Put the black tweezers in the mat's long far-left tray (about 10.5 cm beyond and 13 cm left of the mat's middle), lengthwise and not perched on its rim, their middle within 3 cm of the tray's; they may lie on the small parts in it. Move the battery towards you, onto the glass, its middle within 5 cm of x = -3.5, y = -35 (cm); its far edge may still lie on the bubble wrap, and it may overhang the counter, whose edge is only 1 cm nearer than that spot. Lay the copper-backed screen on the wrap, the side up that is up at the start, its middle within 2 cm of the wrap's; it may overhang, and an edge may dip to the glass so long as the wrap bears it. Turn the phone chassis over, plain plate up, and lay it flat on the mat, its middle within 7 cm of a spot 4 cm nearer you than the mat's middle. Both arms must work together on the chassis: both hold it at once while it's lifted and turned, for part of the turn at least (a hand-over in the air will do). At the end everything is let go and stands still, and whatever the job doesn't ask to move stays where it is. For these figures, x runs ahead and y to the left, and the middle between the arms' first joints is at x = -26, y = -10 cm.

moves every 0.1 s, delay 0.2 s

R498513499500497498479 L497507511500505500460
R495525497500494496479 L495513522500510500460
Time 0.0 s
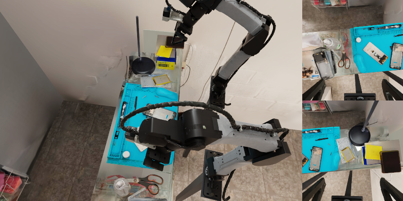C558 R530658429452587509521501598093 L501661297457590511521499598093

R490549495501487493489 L489526542501520501460
R485561492502481492500 L485533556501527502479
R480571490503477492500 L480538568502532503488
R476573491503475492500 L476539574503535505500
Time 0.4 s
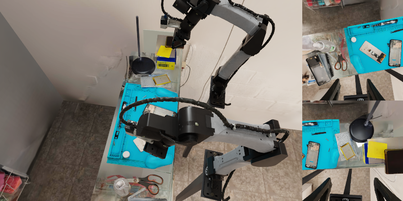C558 R530676428463593503511501599073 L499670310463591519541498591034

R473576492503474493500 L473540576504536505500
R472578493503473493500 L473540577504537506500
R474571493502475494500 L473539578505538506500
R475563494502477496500 L475539578505539506500
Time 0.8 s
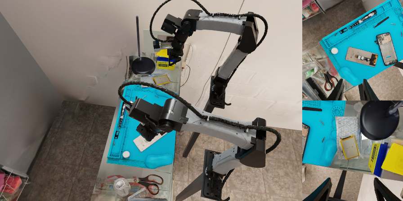C558 R526699425476597496490501599073 L494684330471591530568497574033

R479546495502484500500 L477539579506539505500
R483534496502490502500 L477536580506539505500
R488517497502495503500 L476531582508540506500
R491507499501497503500 L477530582508540506500
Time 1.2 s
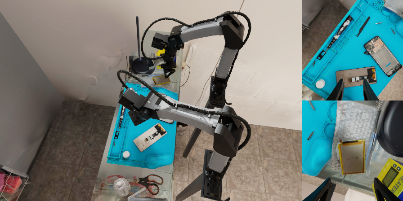C558 R520718423482598493473502596073 L487703357487591540592495539033

R496503499 L483532571507536505500
R500503498 L489535560506532503500
R502503497 L497530538505522502500
R503503497 L499525523504513501500
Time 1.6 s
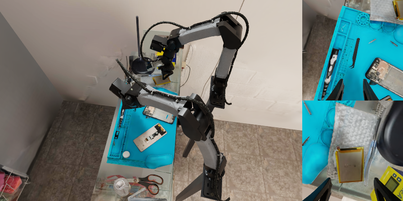C558 R518719423479598494472500596073 L481714376498589546600498509033

R502503497 L502512511504507500500
R502502497 L502505509504504500500
R502502498 L504504506503504498500
R502502498 L506505505502503497500
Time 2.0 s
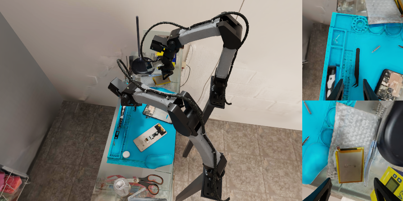C558 R518719423480598494471500596073 L479719381499588548600501500033

R502502499 L507506504501503496500
R501501499 L507506504501503496500
L506505503501502497500
L505502502
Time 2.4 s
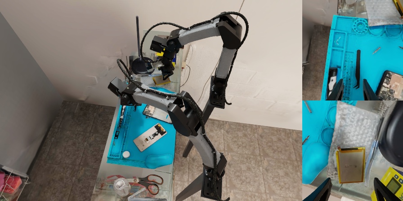C558 R519720423480598494471500596073 L480720381500587549600500499033

L503499501
L502499500
hold
hold
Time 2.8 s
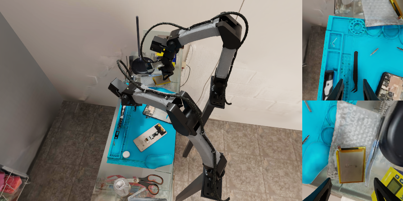C558 R519720423481598494471500596073 L481721382502587550600499498033

hold
R498508498500498500500 L502509502
R496517497500496500500 L504519506500501500500
R495523497500496500500 L504524506
R496523498 L501525505
R495516500501499503500 L498521503
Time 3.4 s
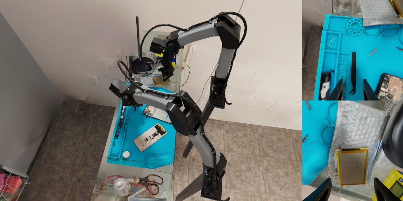C558 R519725422484598492468502595073 L483725383504587549600498496033

R493511501501499504500 L496517502
R493508502501499504500 L496512502
R494507502501500503500 L497511501
R496505501 L498512500
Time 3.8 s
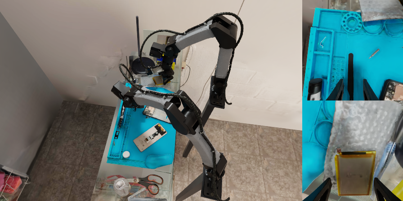C558 R519729422483598493467501594073 L483729383504587549600498496033

R496503501 L498512499
R497502501 L498512499
R497501501 L498512499
R498501501 L498511499
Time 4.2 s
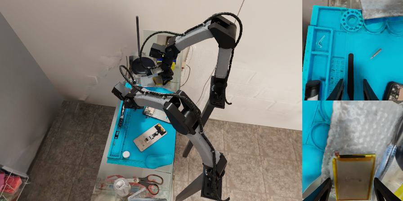C558 R518730422482598493467501594073 L483730383504587549600498496033

R498501501 L498509499
R499501501 L498508499
R499501501 L499508499
L499507499
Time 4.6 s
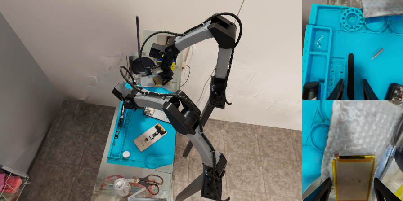C558 R518730422482598493467501594073 L483731384503587550600499496033

L499507498
L500507498
L501507497
L501507496
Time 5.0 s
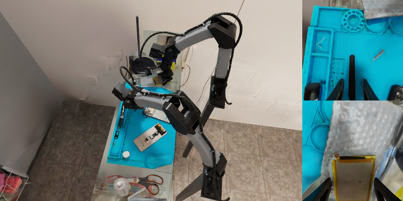C558 R518730422481598493467501594073 L483731384502586551600500496033

L501507496
L501507496497499499500
L502507497497499499500
L502506496
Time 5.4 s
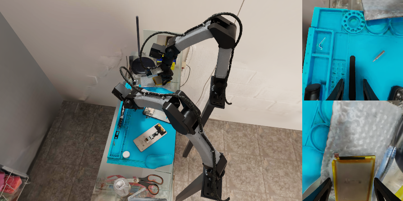C558 R518730422481598493467500594073 L483731384502586551600500496033

L501506496
R500500501500500500481 L501506496497499499467
R500500501500500500481 L501506496498499499467
R501500500500500500490 L502505496498500499488
R501500499500500499490 L502505496498500499489
R501500499500500499490 L502505496498500499489
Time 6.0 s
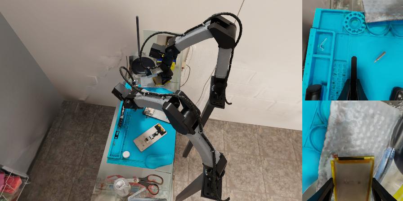C558 R518730422481598493467500594064 L482731385502585552600500496011

L502505496498500499489
L503505497
L503505497
L503505496
L502505496
R501491500 L502497496
R501482500 L503489496
R503473500 L502474497
R504466501500502502490 L502459497
R523470502501510503490 L497449489
R541475502501518504490 L491441484502501502490
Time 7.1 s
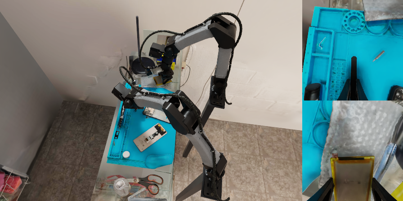C558 R520726421484598493468502595064 L484730382505588547600495497011

R557488502500525503490 L480445466505503505490
R563500503500528501490 L469448447508504507490
R544509503500521501490 L463450433510506508490
R525514503500513502490 L464450430511508509490
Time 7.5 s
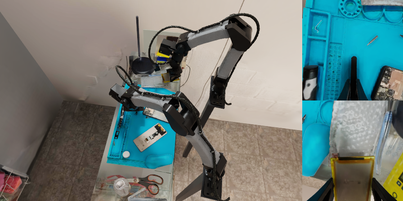C558 R538724421483598497488501599064 L479729368509590542600490499012

R505509504501506504490 L468450434512510510490
R496503504501503505490 L470450439512512511490
R491496504502502506490 L471458451512512512490
R492495504502502506490 L475473458511512511490
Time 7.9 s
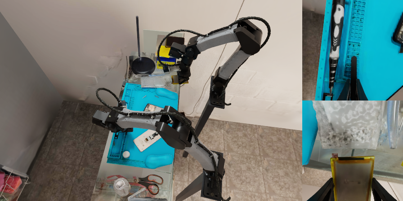C558 R544728421485599497495502600064 L470726344509590544600490499012

R494496503501502505490 L486489477509510507490
R495496503501501504490 L492497492509509506490
R496496502501501503490 L493487505509507507490
R497497501 L492477511509506509490
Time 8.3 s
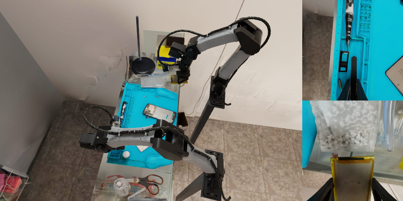C558 R543727422482598498496501600064 L465729329510589545599492494011

R498498500 L491472512508504509490
L491472511508503508490
L491472511508502508490
L491472511508502508490
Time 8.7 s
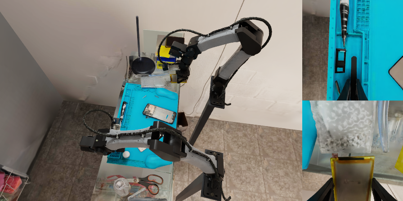C558 R542727422480598499497500600064 L465730329511588546599492491011

L491473509507502508490
L492475507505501507490
L492477505504501506490
L493481503502500505490
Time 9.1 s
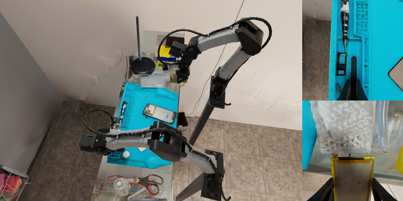C558 R542727422480598499497500600064 L465728331510586550599495489011

L495489501501500503490
L500498499
L501503499
L501504499
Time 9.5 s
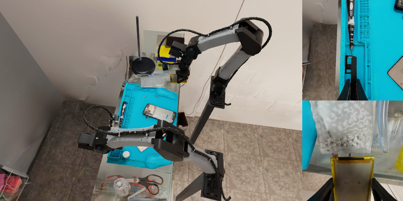C558 R542727422480598499497500600064 L463722332506585552599501489011

L501504499
L501504499
L501504499
L501504499
L501503499
L501503499
L500503499
R501504500 L503510498
R500508500 L505516498
R500511500 L506520498
R498512500 L505520499
R498512501 L501516499
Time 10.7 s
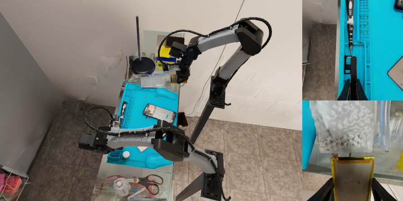C558 R543728422480598499497500600064 L464725332507585552599499489011

R497511501 L499514499
R497507501 L501514499
R497505501 L502515499
R498503501 L503514498
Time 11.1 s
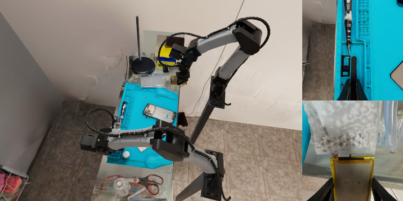C558 R542731422480598499497500600064 L464727332505585552599501489011

R499503501 L503512498
R499503500 L504512498
R499503500 L504512499
R499503500 L504512499
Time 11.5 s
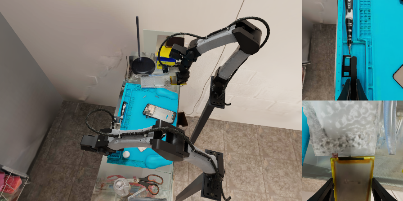C558 R542731422480598499497500600064 L463728332505585552599502489011

L505512498
L504510498
L503508499
L501505500
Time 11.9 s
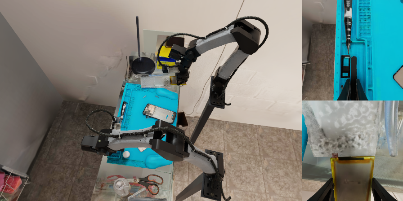C558 R542732422480598499497500600064 L464729332506585552599500489011

L500503499
L500502499
hold
hold
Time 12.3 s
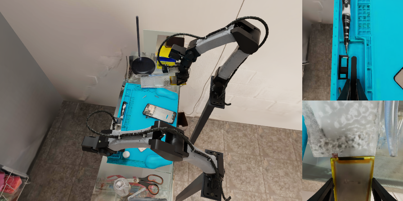C558 R542732422480598499497500600064 L464731331506585552599500489011

hold
hold
R501500500500500500526 L500499500500500500514
R501500500500500500526 L500499500500500500506
R501500500500500500518
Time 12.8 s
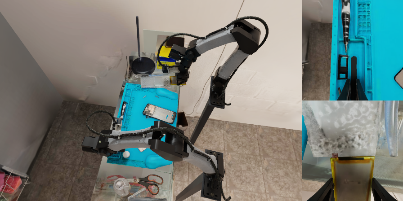C558 R542732422480598499497500600072 L464731331506585552599500489013

hold
hold
hold
hold
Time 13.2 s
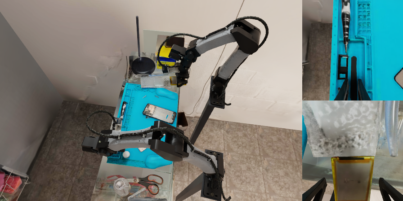C558 R542732422480598499497500600090 L464731331506585552599500489017

R500489500 L500488500
R500478500 L500477500
R499464500 L500463500
R496454501 L499452500
R492457488500498501500 L506451494500493502500
R492466475499495500500 L514452487500487502500
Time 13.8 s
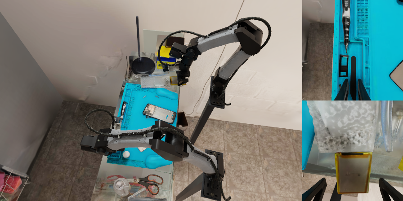C558 R541724423479598500497500600090 L464726331508585551599498489017

R486480452498491499500 L527455476499474501500
R478487440499489500500 L530459466498464502500
R470490433499489501500 L530464459497456503500
R465492433499490502500 L525465458497453505500
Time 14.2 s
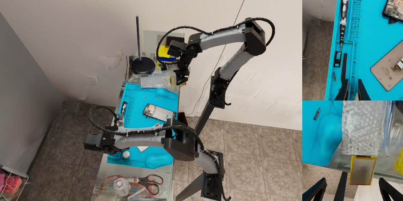C558 R537717409478598496484501599090 L475716326502586551600494506017

R462493434500491503500 L523467459497452505500
R459492433500491505500 L523470458497451505500
R456491432499491506500 L524471457497451504500
R455491431499490507500 L527473456497450503500
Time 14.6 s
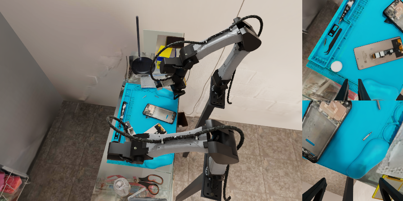C558 R528717386481598491467502594090 L488707313481589542587494550017

R456491430499490507500 L525475459498454503500
R457491429499489506500 L524478462498458502500
R458492429499488506500 L518484469498467501500
R460493429499487505500 L515489476498474501500
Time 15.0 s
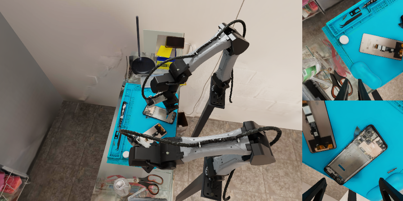C558 R516716362479597486453502588090 L498700301464589527557498582017

R468501440500489504500 L509494485499483501500
R475509449501490502500 L504496490499489501500
R485517470501494501500 L500496493499494502500
R491521484502496501500 L498495494499496503500
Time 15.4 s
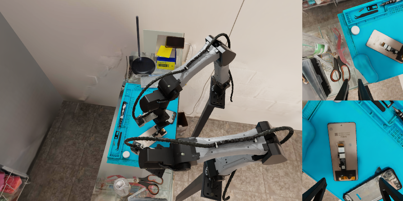C558 R504716340476595481442502582090 L502698297462590519540497592017

R495514494 L498495495499497504500
R494507495 L497495495499497504500
R496505496 L497495496499498504500
R497505497 L497495498499499504500
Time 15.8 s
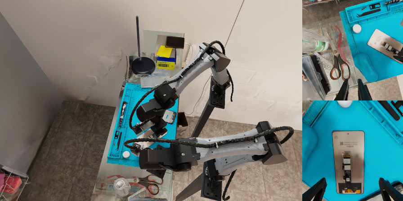C558 R502719337477595481441502581090 L502698296462591518537497593017

R498506497 L497497499
R498506497 L498499500
R498505498
R499503498
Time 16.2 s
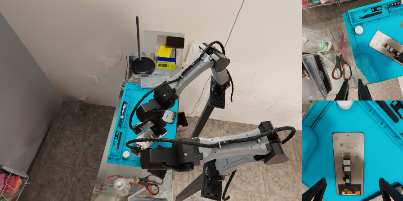C558 R502720337476595481440501580090 L501697295459590517536499593017

hold
R499498499
R499498499
R499498500
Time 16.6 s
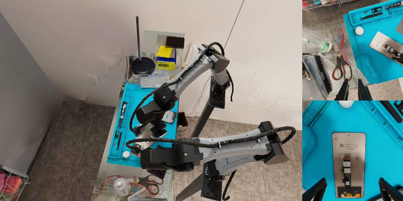C558 R502721336476596482439500580090 L501697295458589517536499593017

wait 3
R499498500
hold
hold
R500507496
R501516493
R501523492
R503527494
R504526499
R503521501
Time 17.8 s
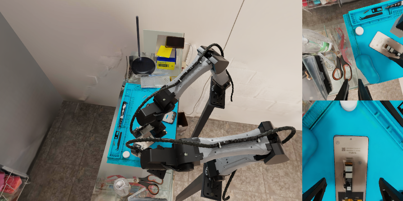C558 R501725334475595481438500579090 L501697295458589517536499593017

R503516501
R503514501
R504514502
R505515503
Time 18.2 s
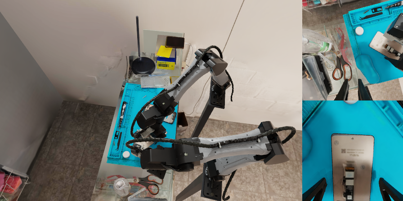C558 R501729334475595481438500579090 L501697295458589517536499593017

R505514503
R505512503
R504510502
R505509503
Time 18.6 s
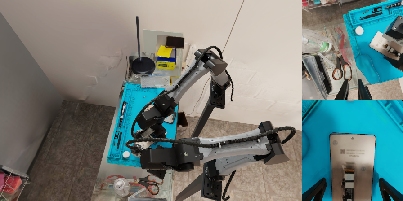C558 R501730334475595481438500579090 L501697295458589517536499593017

R505509503501502498500
R505508503
R504506502
R504506502
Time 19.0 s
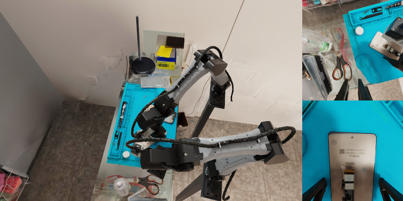C558 R501731334475595481439500579090 L501697295458589517536499593017

R504505502
R504506503
R504506503
R504505503
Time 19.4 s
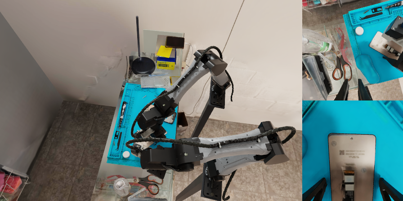C558 R501731334474595481440500580090 L501697295458589517536499593017

R504505503
R504505503
R504505503
R504505503
R504505503501499498472 L500500500500500500540
R504505503501500498472 L500500500500500500540
R505505503501500497485 L500500500500500500540
R505504503502499497490 L500500500500500500531
R505504503502500497490 L500500500500500500522
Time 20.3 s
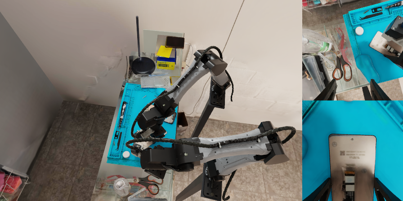C558 R501731334474594480440500580073 L501697295458589517536499593066

R505504503502500497490 L500500500500500500507
R505504503501500497490
R504504503
R504504502
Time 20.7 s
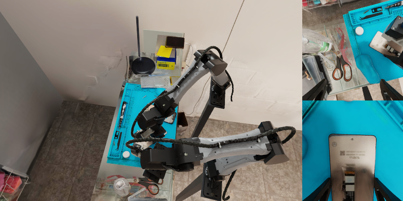C558 R501731334474595480440500580073 L501697295458589517536499593087

R503503503
R503503503
R503503503
R503503503
R503495503
R503486503
R503470503
R502454502
R499445510499502502490
R493439517497504505490
R489442538494509510490 L503503512
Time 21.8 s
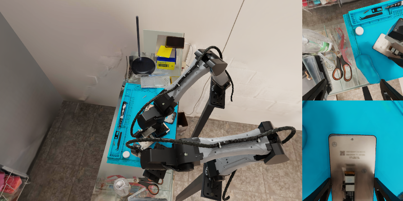C558 R506729337484598487440500580073 L501697295458589517536499593087

R485445558492513513490 L506506524
R484451573492516515490 L511512547
R481457574492517517490 L511514560
R479462570493515518490 L511516570500495502500
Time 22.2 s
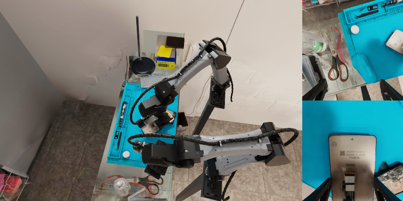C558 R511723357488599493451501587073 L504699303461590518540499592087

R478464569493514519490 L509517570500491502500
R476464570494513520490 L507517571500488503500
R475464572495512521490 L505520571500486503500
R476465573497512521490 L504520573501486504500
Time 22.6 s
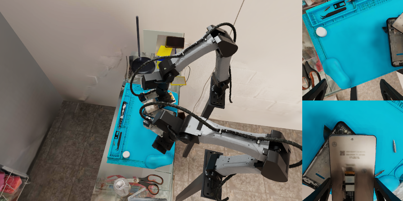C558 R513722389487599496475501597073 L514707333464591520547499588087

R476466575498511521490 L502516575502486505500
R476475567499509520490 L497513571504487507500
R475483558500506520490 L494514565505488508500
R474490537501501519490 L491517542505489507500
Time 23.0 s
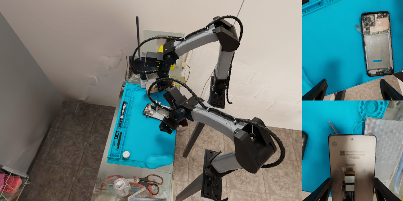C558 R515722411484599497492502600073 L520715353466593516545501589087

R471494520502497519490 L490518525504491506500
R469490508502495518490 L488509513503493505500
R469485505502496517490 L489504507502495505500
R469478505503497517490 L492503502500496504500
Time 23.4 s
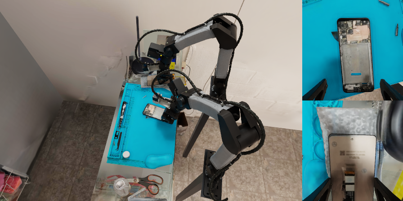C558 R516727420483598497495503600073 L520721363462591517539499592087

R471478505502498516490 L493504501499497503500
R472477505502498516490 L494504499498497503500
R473478505502498516490 L495505499498498502500
R474478504503498515490 L496504499498498502500
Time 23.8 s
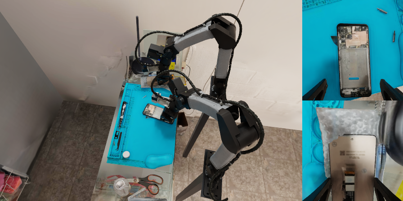C558 R515727420480598496494503600073 L519721364460590518538498593087

R479479505503499513490 L497502500
R484482504502499510490
R489489503501500506490
R494496502
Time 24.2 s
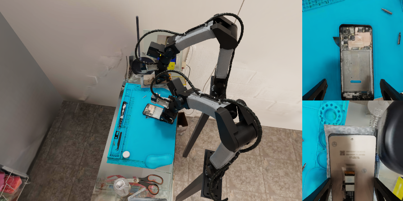C558 R510723420470595498492500600073 L518722364459590515536501593087

R497498501
R498499501
R498499501
hold
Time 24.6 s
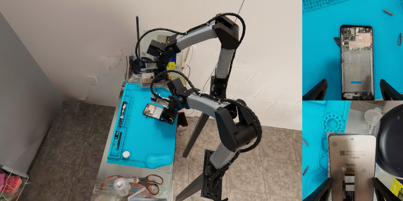C558 R509722421468595498492500600073 L518722364458590515536501593087

hold
hold
R502502500
R502502500
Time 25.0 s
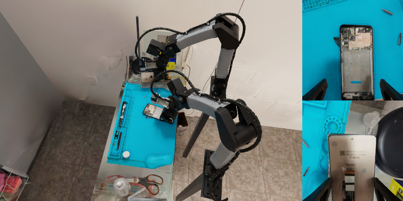C558 R508721421467594498492499600073 L518722364458590515536501593087

R502502500
R502502500
R502510500 L500507505500499500500
R502517499 L500515509500497500500
R502521499 L500520508
R503525499 L498519505501497501500
R504523499 L496512502502498501500
R503519499 L497511499
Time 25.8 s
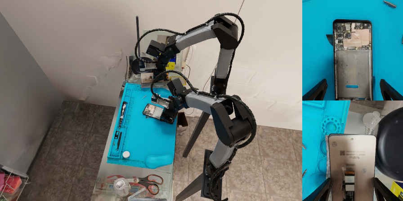C558 R508725421467595498492500600073 L519728367459590514535501594087

R503514499 L500512495
R503511499 L501514493
R504510499 L501512492
R505510499 L501510493
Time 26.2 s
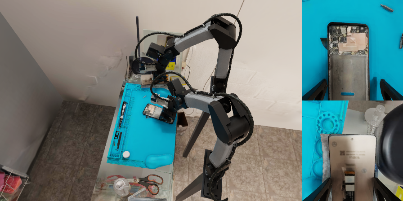C558 R507727421467594498492499600073 L518729368458589516535499594087

R506510498 L501507492
R507511498 L501507492
R506509498 L501507492
R503505499 L501507492
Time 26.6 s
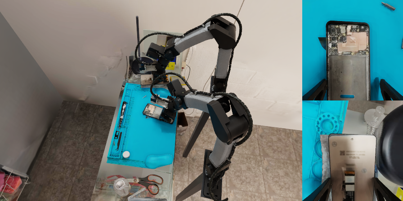C558 R507728421467594498492499600073 L518730368458589516535499594087

L502506493
L501504495
L500502498
hold
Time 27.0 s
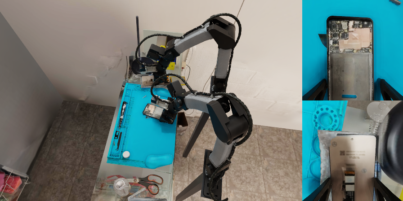C558 R508729421468595498492500600073 L519731367458590515534500594087

L500501498
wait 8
R501501500500500500514 L501501499500500500470
R501501500500500500512 L501501499500500500470
R501501500500500500508 L501501499500500500484
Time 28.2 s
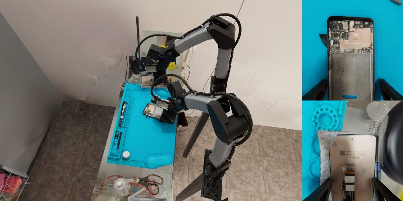C558 R508729421468595498492500600075 L518731367458589515534500594074

R502501500 L501501499499500499487
R502501500 L502501499499500499487
R502501500 L502501499499500499487
R502490500
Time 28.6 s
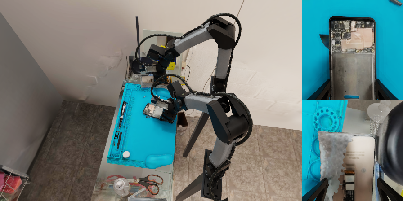C558 R508729421467594498492500600084 L518731367458589515534500594071

R502480500 L501501499
R502466499 L501501499
R500453499
R493445495495501504500 L501488499
R489444490488503506500 L501476500
R489450478476505506500 L499460501
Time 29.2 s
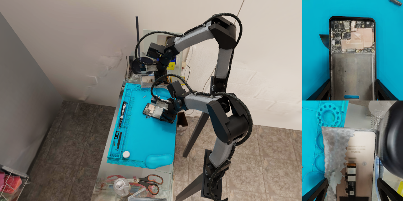C558 R508721420470595496493502600084 L518731366458590514534501594071

R488454469465507506500 L496445504
R485454461458508507500 L488438509517499500490
R483453456455508508500 L481437513530498498490
R481453453453508509500 L476440512540497494490
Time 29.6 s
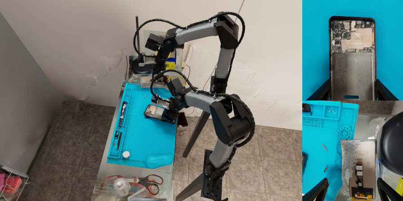C558 R505712416465591476500525597084 L519723364462592511533503594071

R480452453451508509500 L475443516546499492490
R478450455451508510500 L476444523550501492490
R478450457451508510500 L476439528553503493490
R480449458451508510500 L475432531556503495490
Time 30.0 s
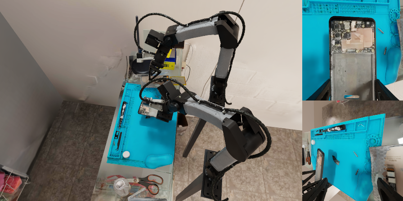C558 R500702402455568442508568573084 L510711361470586542518462591071

R478444459451508512500 L473426531558502496490
R476436460452507515500 L474421530558502498490
R474426460454506519500 L474417528558502499490
R474422465458506521500 L476416525555503501490
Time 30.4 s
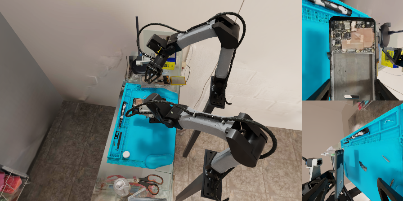C558 R497700393446541427518591538084 L503703363475567570503428569071

R477422467460506521500 L477419522551503503490
R483431470464505519500 L483430518541504505490
R488440474468504516500 L488438514534504507490
R493448482476503515500 L494445511524504510490
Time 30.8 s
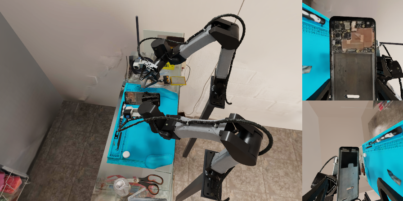C558 R491690384437511423512599505084 L495690368475532591490405530071

R496452491485503515500 L498452507517504512490
R498457499492502514500 L500459505512504513490
R498467501497502512500 L501466504509504512490
R499476500499501510500 L500469503508503512490
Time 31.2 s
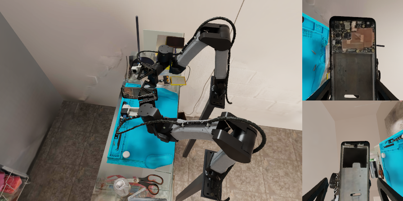C558 R489684381436496423508599489084 L493685369475522594489403519071

R499480500500501509500 L500471503507503512490
R499482500501501508500 L500473502506502512490
R499485500501501507500 L499477502505502510490
R499488500501501505500 L499481501504501509490
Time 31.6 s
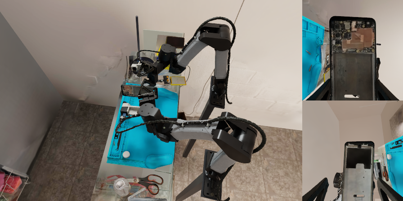C558 R489681381436493424504599487084 L494683370476518596492402516071

R499489499501500504500 L499484500503500507490
R499490499501500503500 L499488500502500505490
R500491499501500503500 L499491500501500503490
R500494500 L499495500
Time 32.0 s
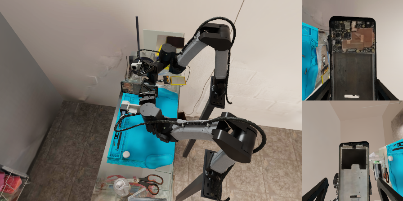C558 R489679381435491424501599487084 L494679370476513596498401513071

R500498500 L499497500
L499498500
hold
hold
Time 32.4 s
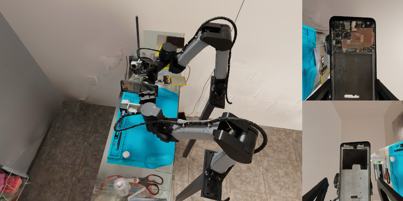C558 R489677381435490424499599488084 L494678370476512596499401512071

hold
L500502500
L500502500
L500502500
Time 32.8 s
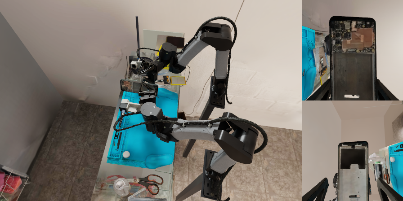C558 R489677381435490424499599488084 L494677370476512596500401512071

hold
hold
hold
hold
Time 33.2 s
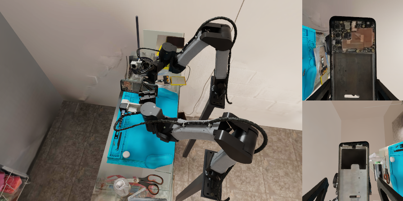C558 R489677381435490424499599488084 L494678370476512596499401513071

hold
R496500493500500500509
R491499485500500500509
R488499480500500499505
R485502479
R485506486
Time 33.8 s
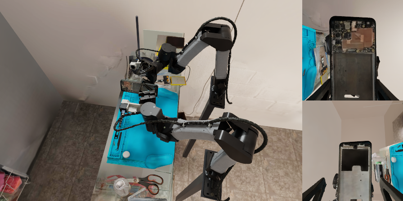C558 R488675376437489423498599488092 L494678370476512596499401513071

R486509490499502497500
R490512495499501497500
R494513496500500497500 L502501502
R497511497500499497500 L503501502
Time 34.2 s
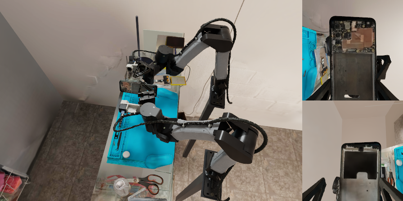C558 R484674373435489424497599488092 L492677369474512596499401513071

R498510497 L503501502
R498510497 L503501502
R498510497 L503501502
R499509497 L503501502
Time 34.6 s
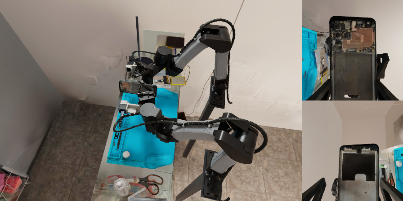C558 R484675373435489425498599488092 L492678369474512596499401513071

R500507499
R500502501
L498501499
L498501499
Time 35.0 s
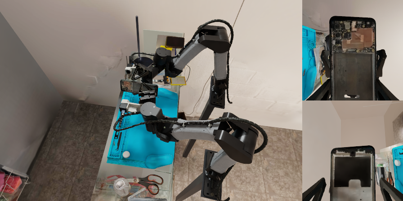C558 R483677372436490424500599488092 L494677370476512596500401513071

L498501499
L498501499
L498501499
L498501499
hold
R500500500500500500465
R500500500500500500465
R500500500500500500483
R500500500500500500488
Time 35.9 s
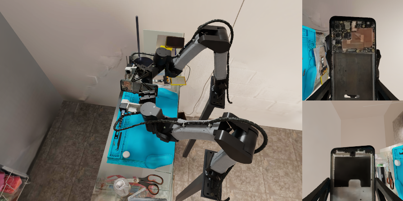C558 R483677371436491424500599488071 L494677370476512596500401512071

R500500500500500500488
R500500500500500500488
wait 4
R500500500503500499490 L500501500503499499490
R500500500505500499490 L500501500505499499490
R501500500511500498490 L500500500510499498490
R502498500515501497490 L500498499515500497490
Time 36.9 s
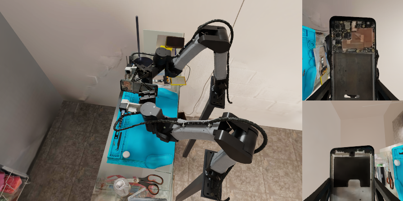C558 R483678371436493423502599490071 L493678370476511596498401510071

R503495500517501498490 L501495500517500498490
R502495501517501498490 L502495500517500499490
R503496500513500499490 L502496499513500499490
R503496500510500499490 L502497498510500499490
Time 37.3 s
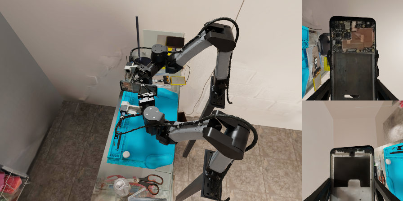C558 R482678372436507424505600505071 L493678371476497597495400496071

R504496500506500500490 L502497497506500499490
R503496500504501500490 L503497497504500500490
R504495500 L503497498
R503495500 L503497499
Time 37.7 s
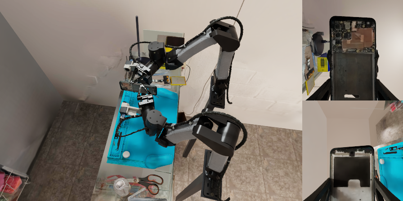C558 R483678372436512424507599510071 L493678370476492597493401491071

R502496500 L503497499
R501498500 L502499499
hold
hold
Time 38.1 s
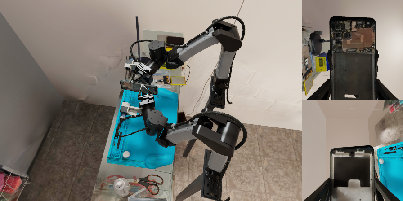C558 R483677372436513424506599511071 L494677370477491597494401489071

hold
hold
L500501500500499500522
L500500500500499500522
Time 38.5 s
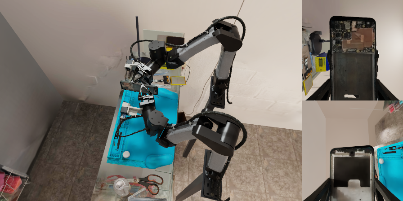C558 R483677372436513424506599512071 L494677370477491597494401489071

L499501500499499500517
R500498500 L499505499
R500498500 L499506500498500497500
R500498500 L500506500498500497500
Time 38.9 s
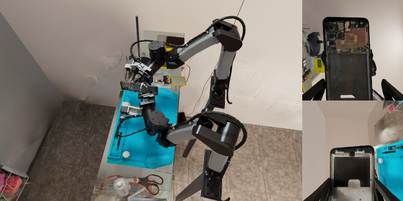C558 R483678372436513424506599512071 L494676370476489596496401487092

R500498500 L503506489
R500498500 L506506478
R502504496506499500490 L509504459495501501500
R504510491512499499490 L512499446493502504500
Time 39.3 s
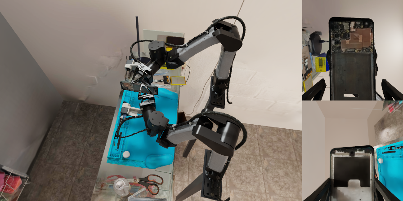C558 R483677372436513424506599512071 L494679368474491596492401489092

R508522482524498496490 L515496443481505509500
R511528474534497495490 L517499447470508512500
R514534471542496494490 L518504450461511511500
R516543474547497492490 L516512449456512509500
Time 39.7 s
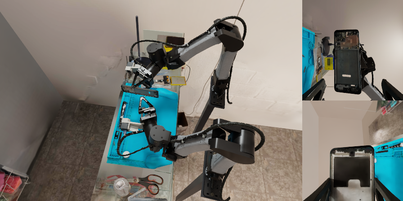C558 R485683365438531428508594533071 L494675347470504595504400505092

R518552479551498490490 L518520438451510506500
R519556482552499489490 L524518426445510508500
R518560485553500488490 L530511418441511510500
R517564488554501487490 L534508411436512512500
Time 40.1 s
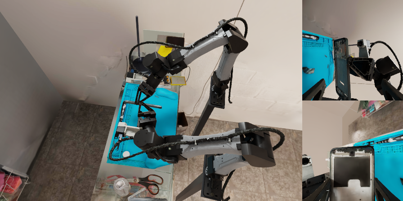C558 R489692352443561446509570570071 L490677337469528591511406533092

R518564491555501487490 L539509407433514511500
R518560494555501488490 L542512407431514508500
R516559501548502490490 L543515412434515505500
R514560507540502492490 L540517423440514502500
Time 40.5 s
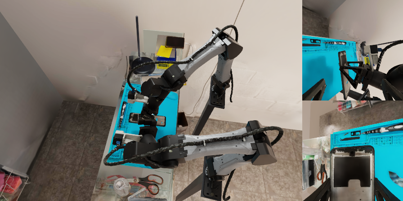C558 R494708341451584479510529595071 L491674314459565565525440576092

R511557517528503494490 L533517440452512501500
R507550518519503496490 L524508448460509503500
R503535516511503498490 L514500459470506505500
R503529512508502499490 L509498469477504504500
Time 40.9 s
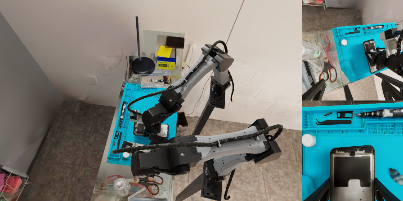C558 R496722341455589499511506599071 L499678297461586534534479592092

R503522510506502498490 L506499481486503502500
R503518509506502498490 L504501489492502500500
R504516510506502497490 L503501495497501499500
R505516510506501497490 L502500498
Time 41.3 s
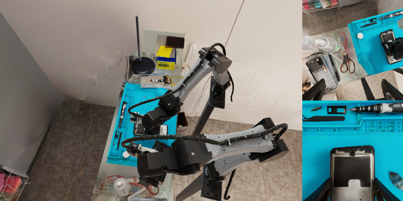C558 R496726342453588501512505599071 L500678290458589518538499593092

R505516510506501496490 L502500499
R506517510506501496490 L502500500
R506515509505501496490 L502500500
R506510507504501497490 L502500501
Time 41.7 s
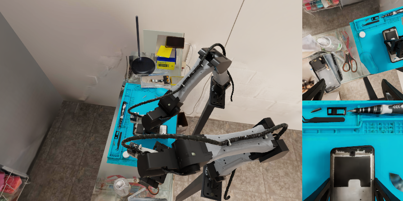C558 R496728342454589503512503599071 L500678289459589517538500592092

R505504505503500498490 L502499501
R503501503
R502500502
L499498501
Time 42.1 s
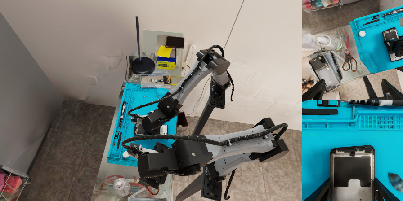C558 R497729344456589506513500599071 L501678289460590517538499592092

L499498501
L498498501
L498498501
R499500500499500500520 L498498501
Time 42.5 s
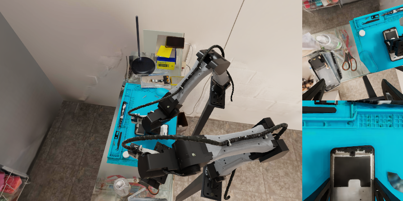C558 R497730344456590507513499599071 L501678289460590517538499592092

R499499500499500500520 L498498501
R500499499499500500514
hold
hold
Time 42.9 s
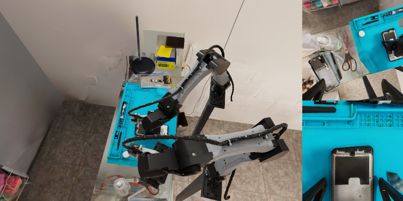C558 R497730344456590507513499599090 L501678289459590518538499592092

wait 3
R500489498
R499478498
R499466499
R497452497
R501444503498500503500
R506442510498501502500
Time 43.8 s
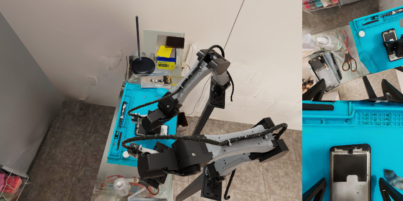C558 R497724344457590508513498599090 L501678289459590518538499592092

R519446529499502501500
R526449544499503500500
R535452556500504500500
R539455560500504499500
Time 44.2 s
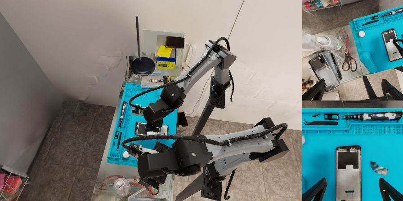C558 R501711351455589507515500599090 L501678289459590518538499592092

R539457557500503499500
R539460556500502498500
R536466550501501497500
R534471544501501497500
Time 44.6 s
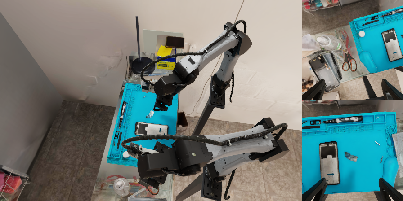C558 R512695370454588509521501598090 L501678289459590518538499592092

R528480531501499496500
R523488523501499496500
R516495511501498496500
R510499505500498497500
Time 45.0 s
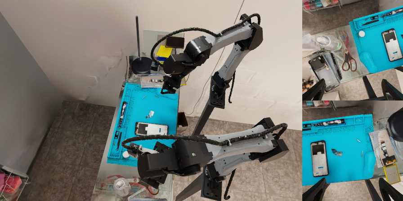C558 R520686383454588511524500597090 L501678289459590518538499592092

R507500501500498498500
R505499500
R504498500
R503497500
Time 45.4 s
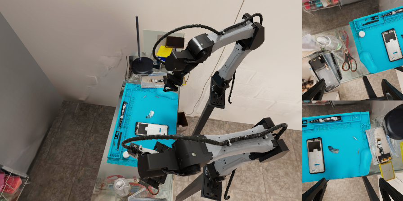C558 R521687384456589512524499597090 L501678289459590518538499592092

R503497499
R502498500
hold
hold
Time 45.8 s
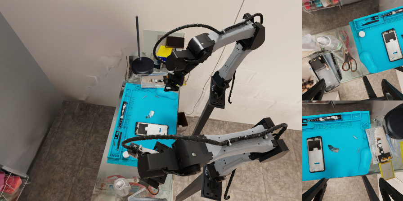C558 R522686384456589511523499597090 L501678289459590518538499592092

hold
hold
hold
hold
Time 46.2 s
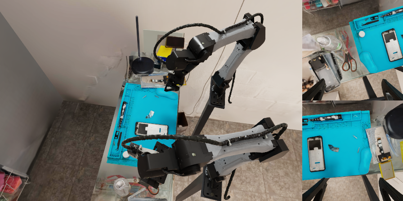C558 R522686384456589511522499597090 L501678289459590518538499592092

hold
hold
hold
hold
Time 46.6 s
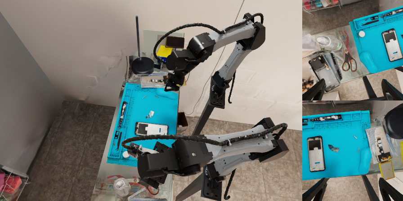C558 R522686384456589511523499597090 L501678289459590518538499592092

hold
hold
hold
hold
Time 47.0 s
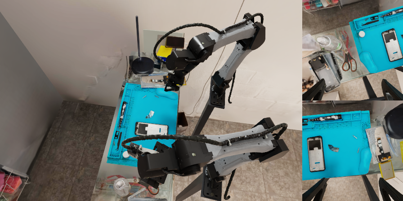C558 R522686384456589511523499597090 L501678289459590518538499592092

done
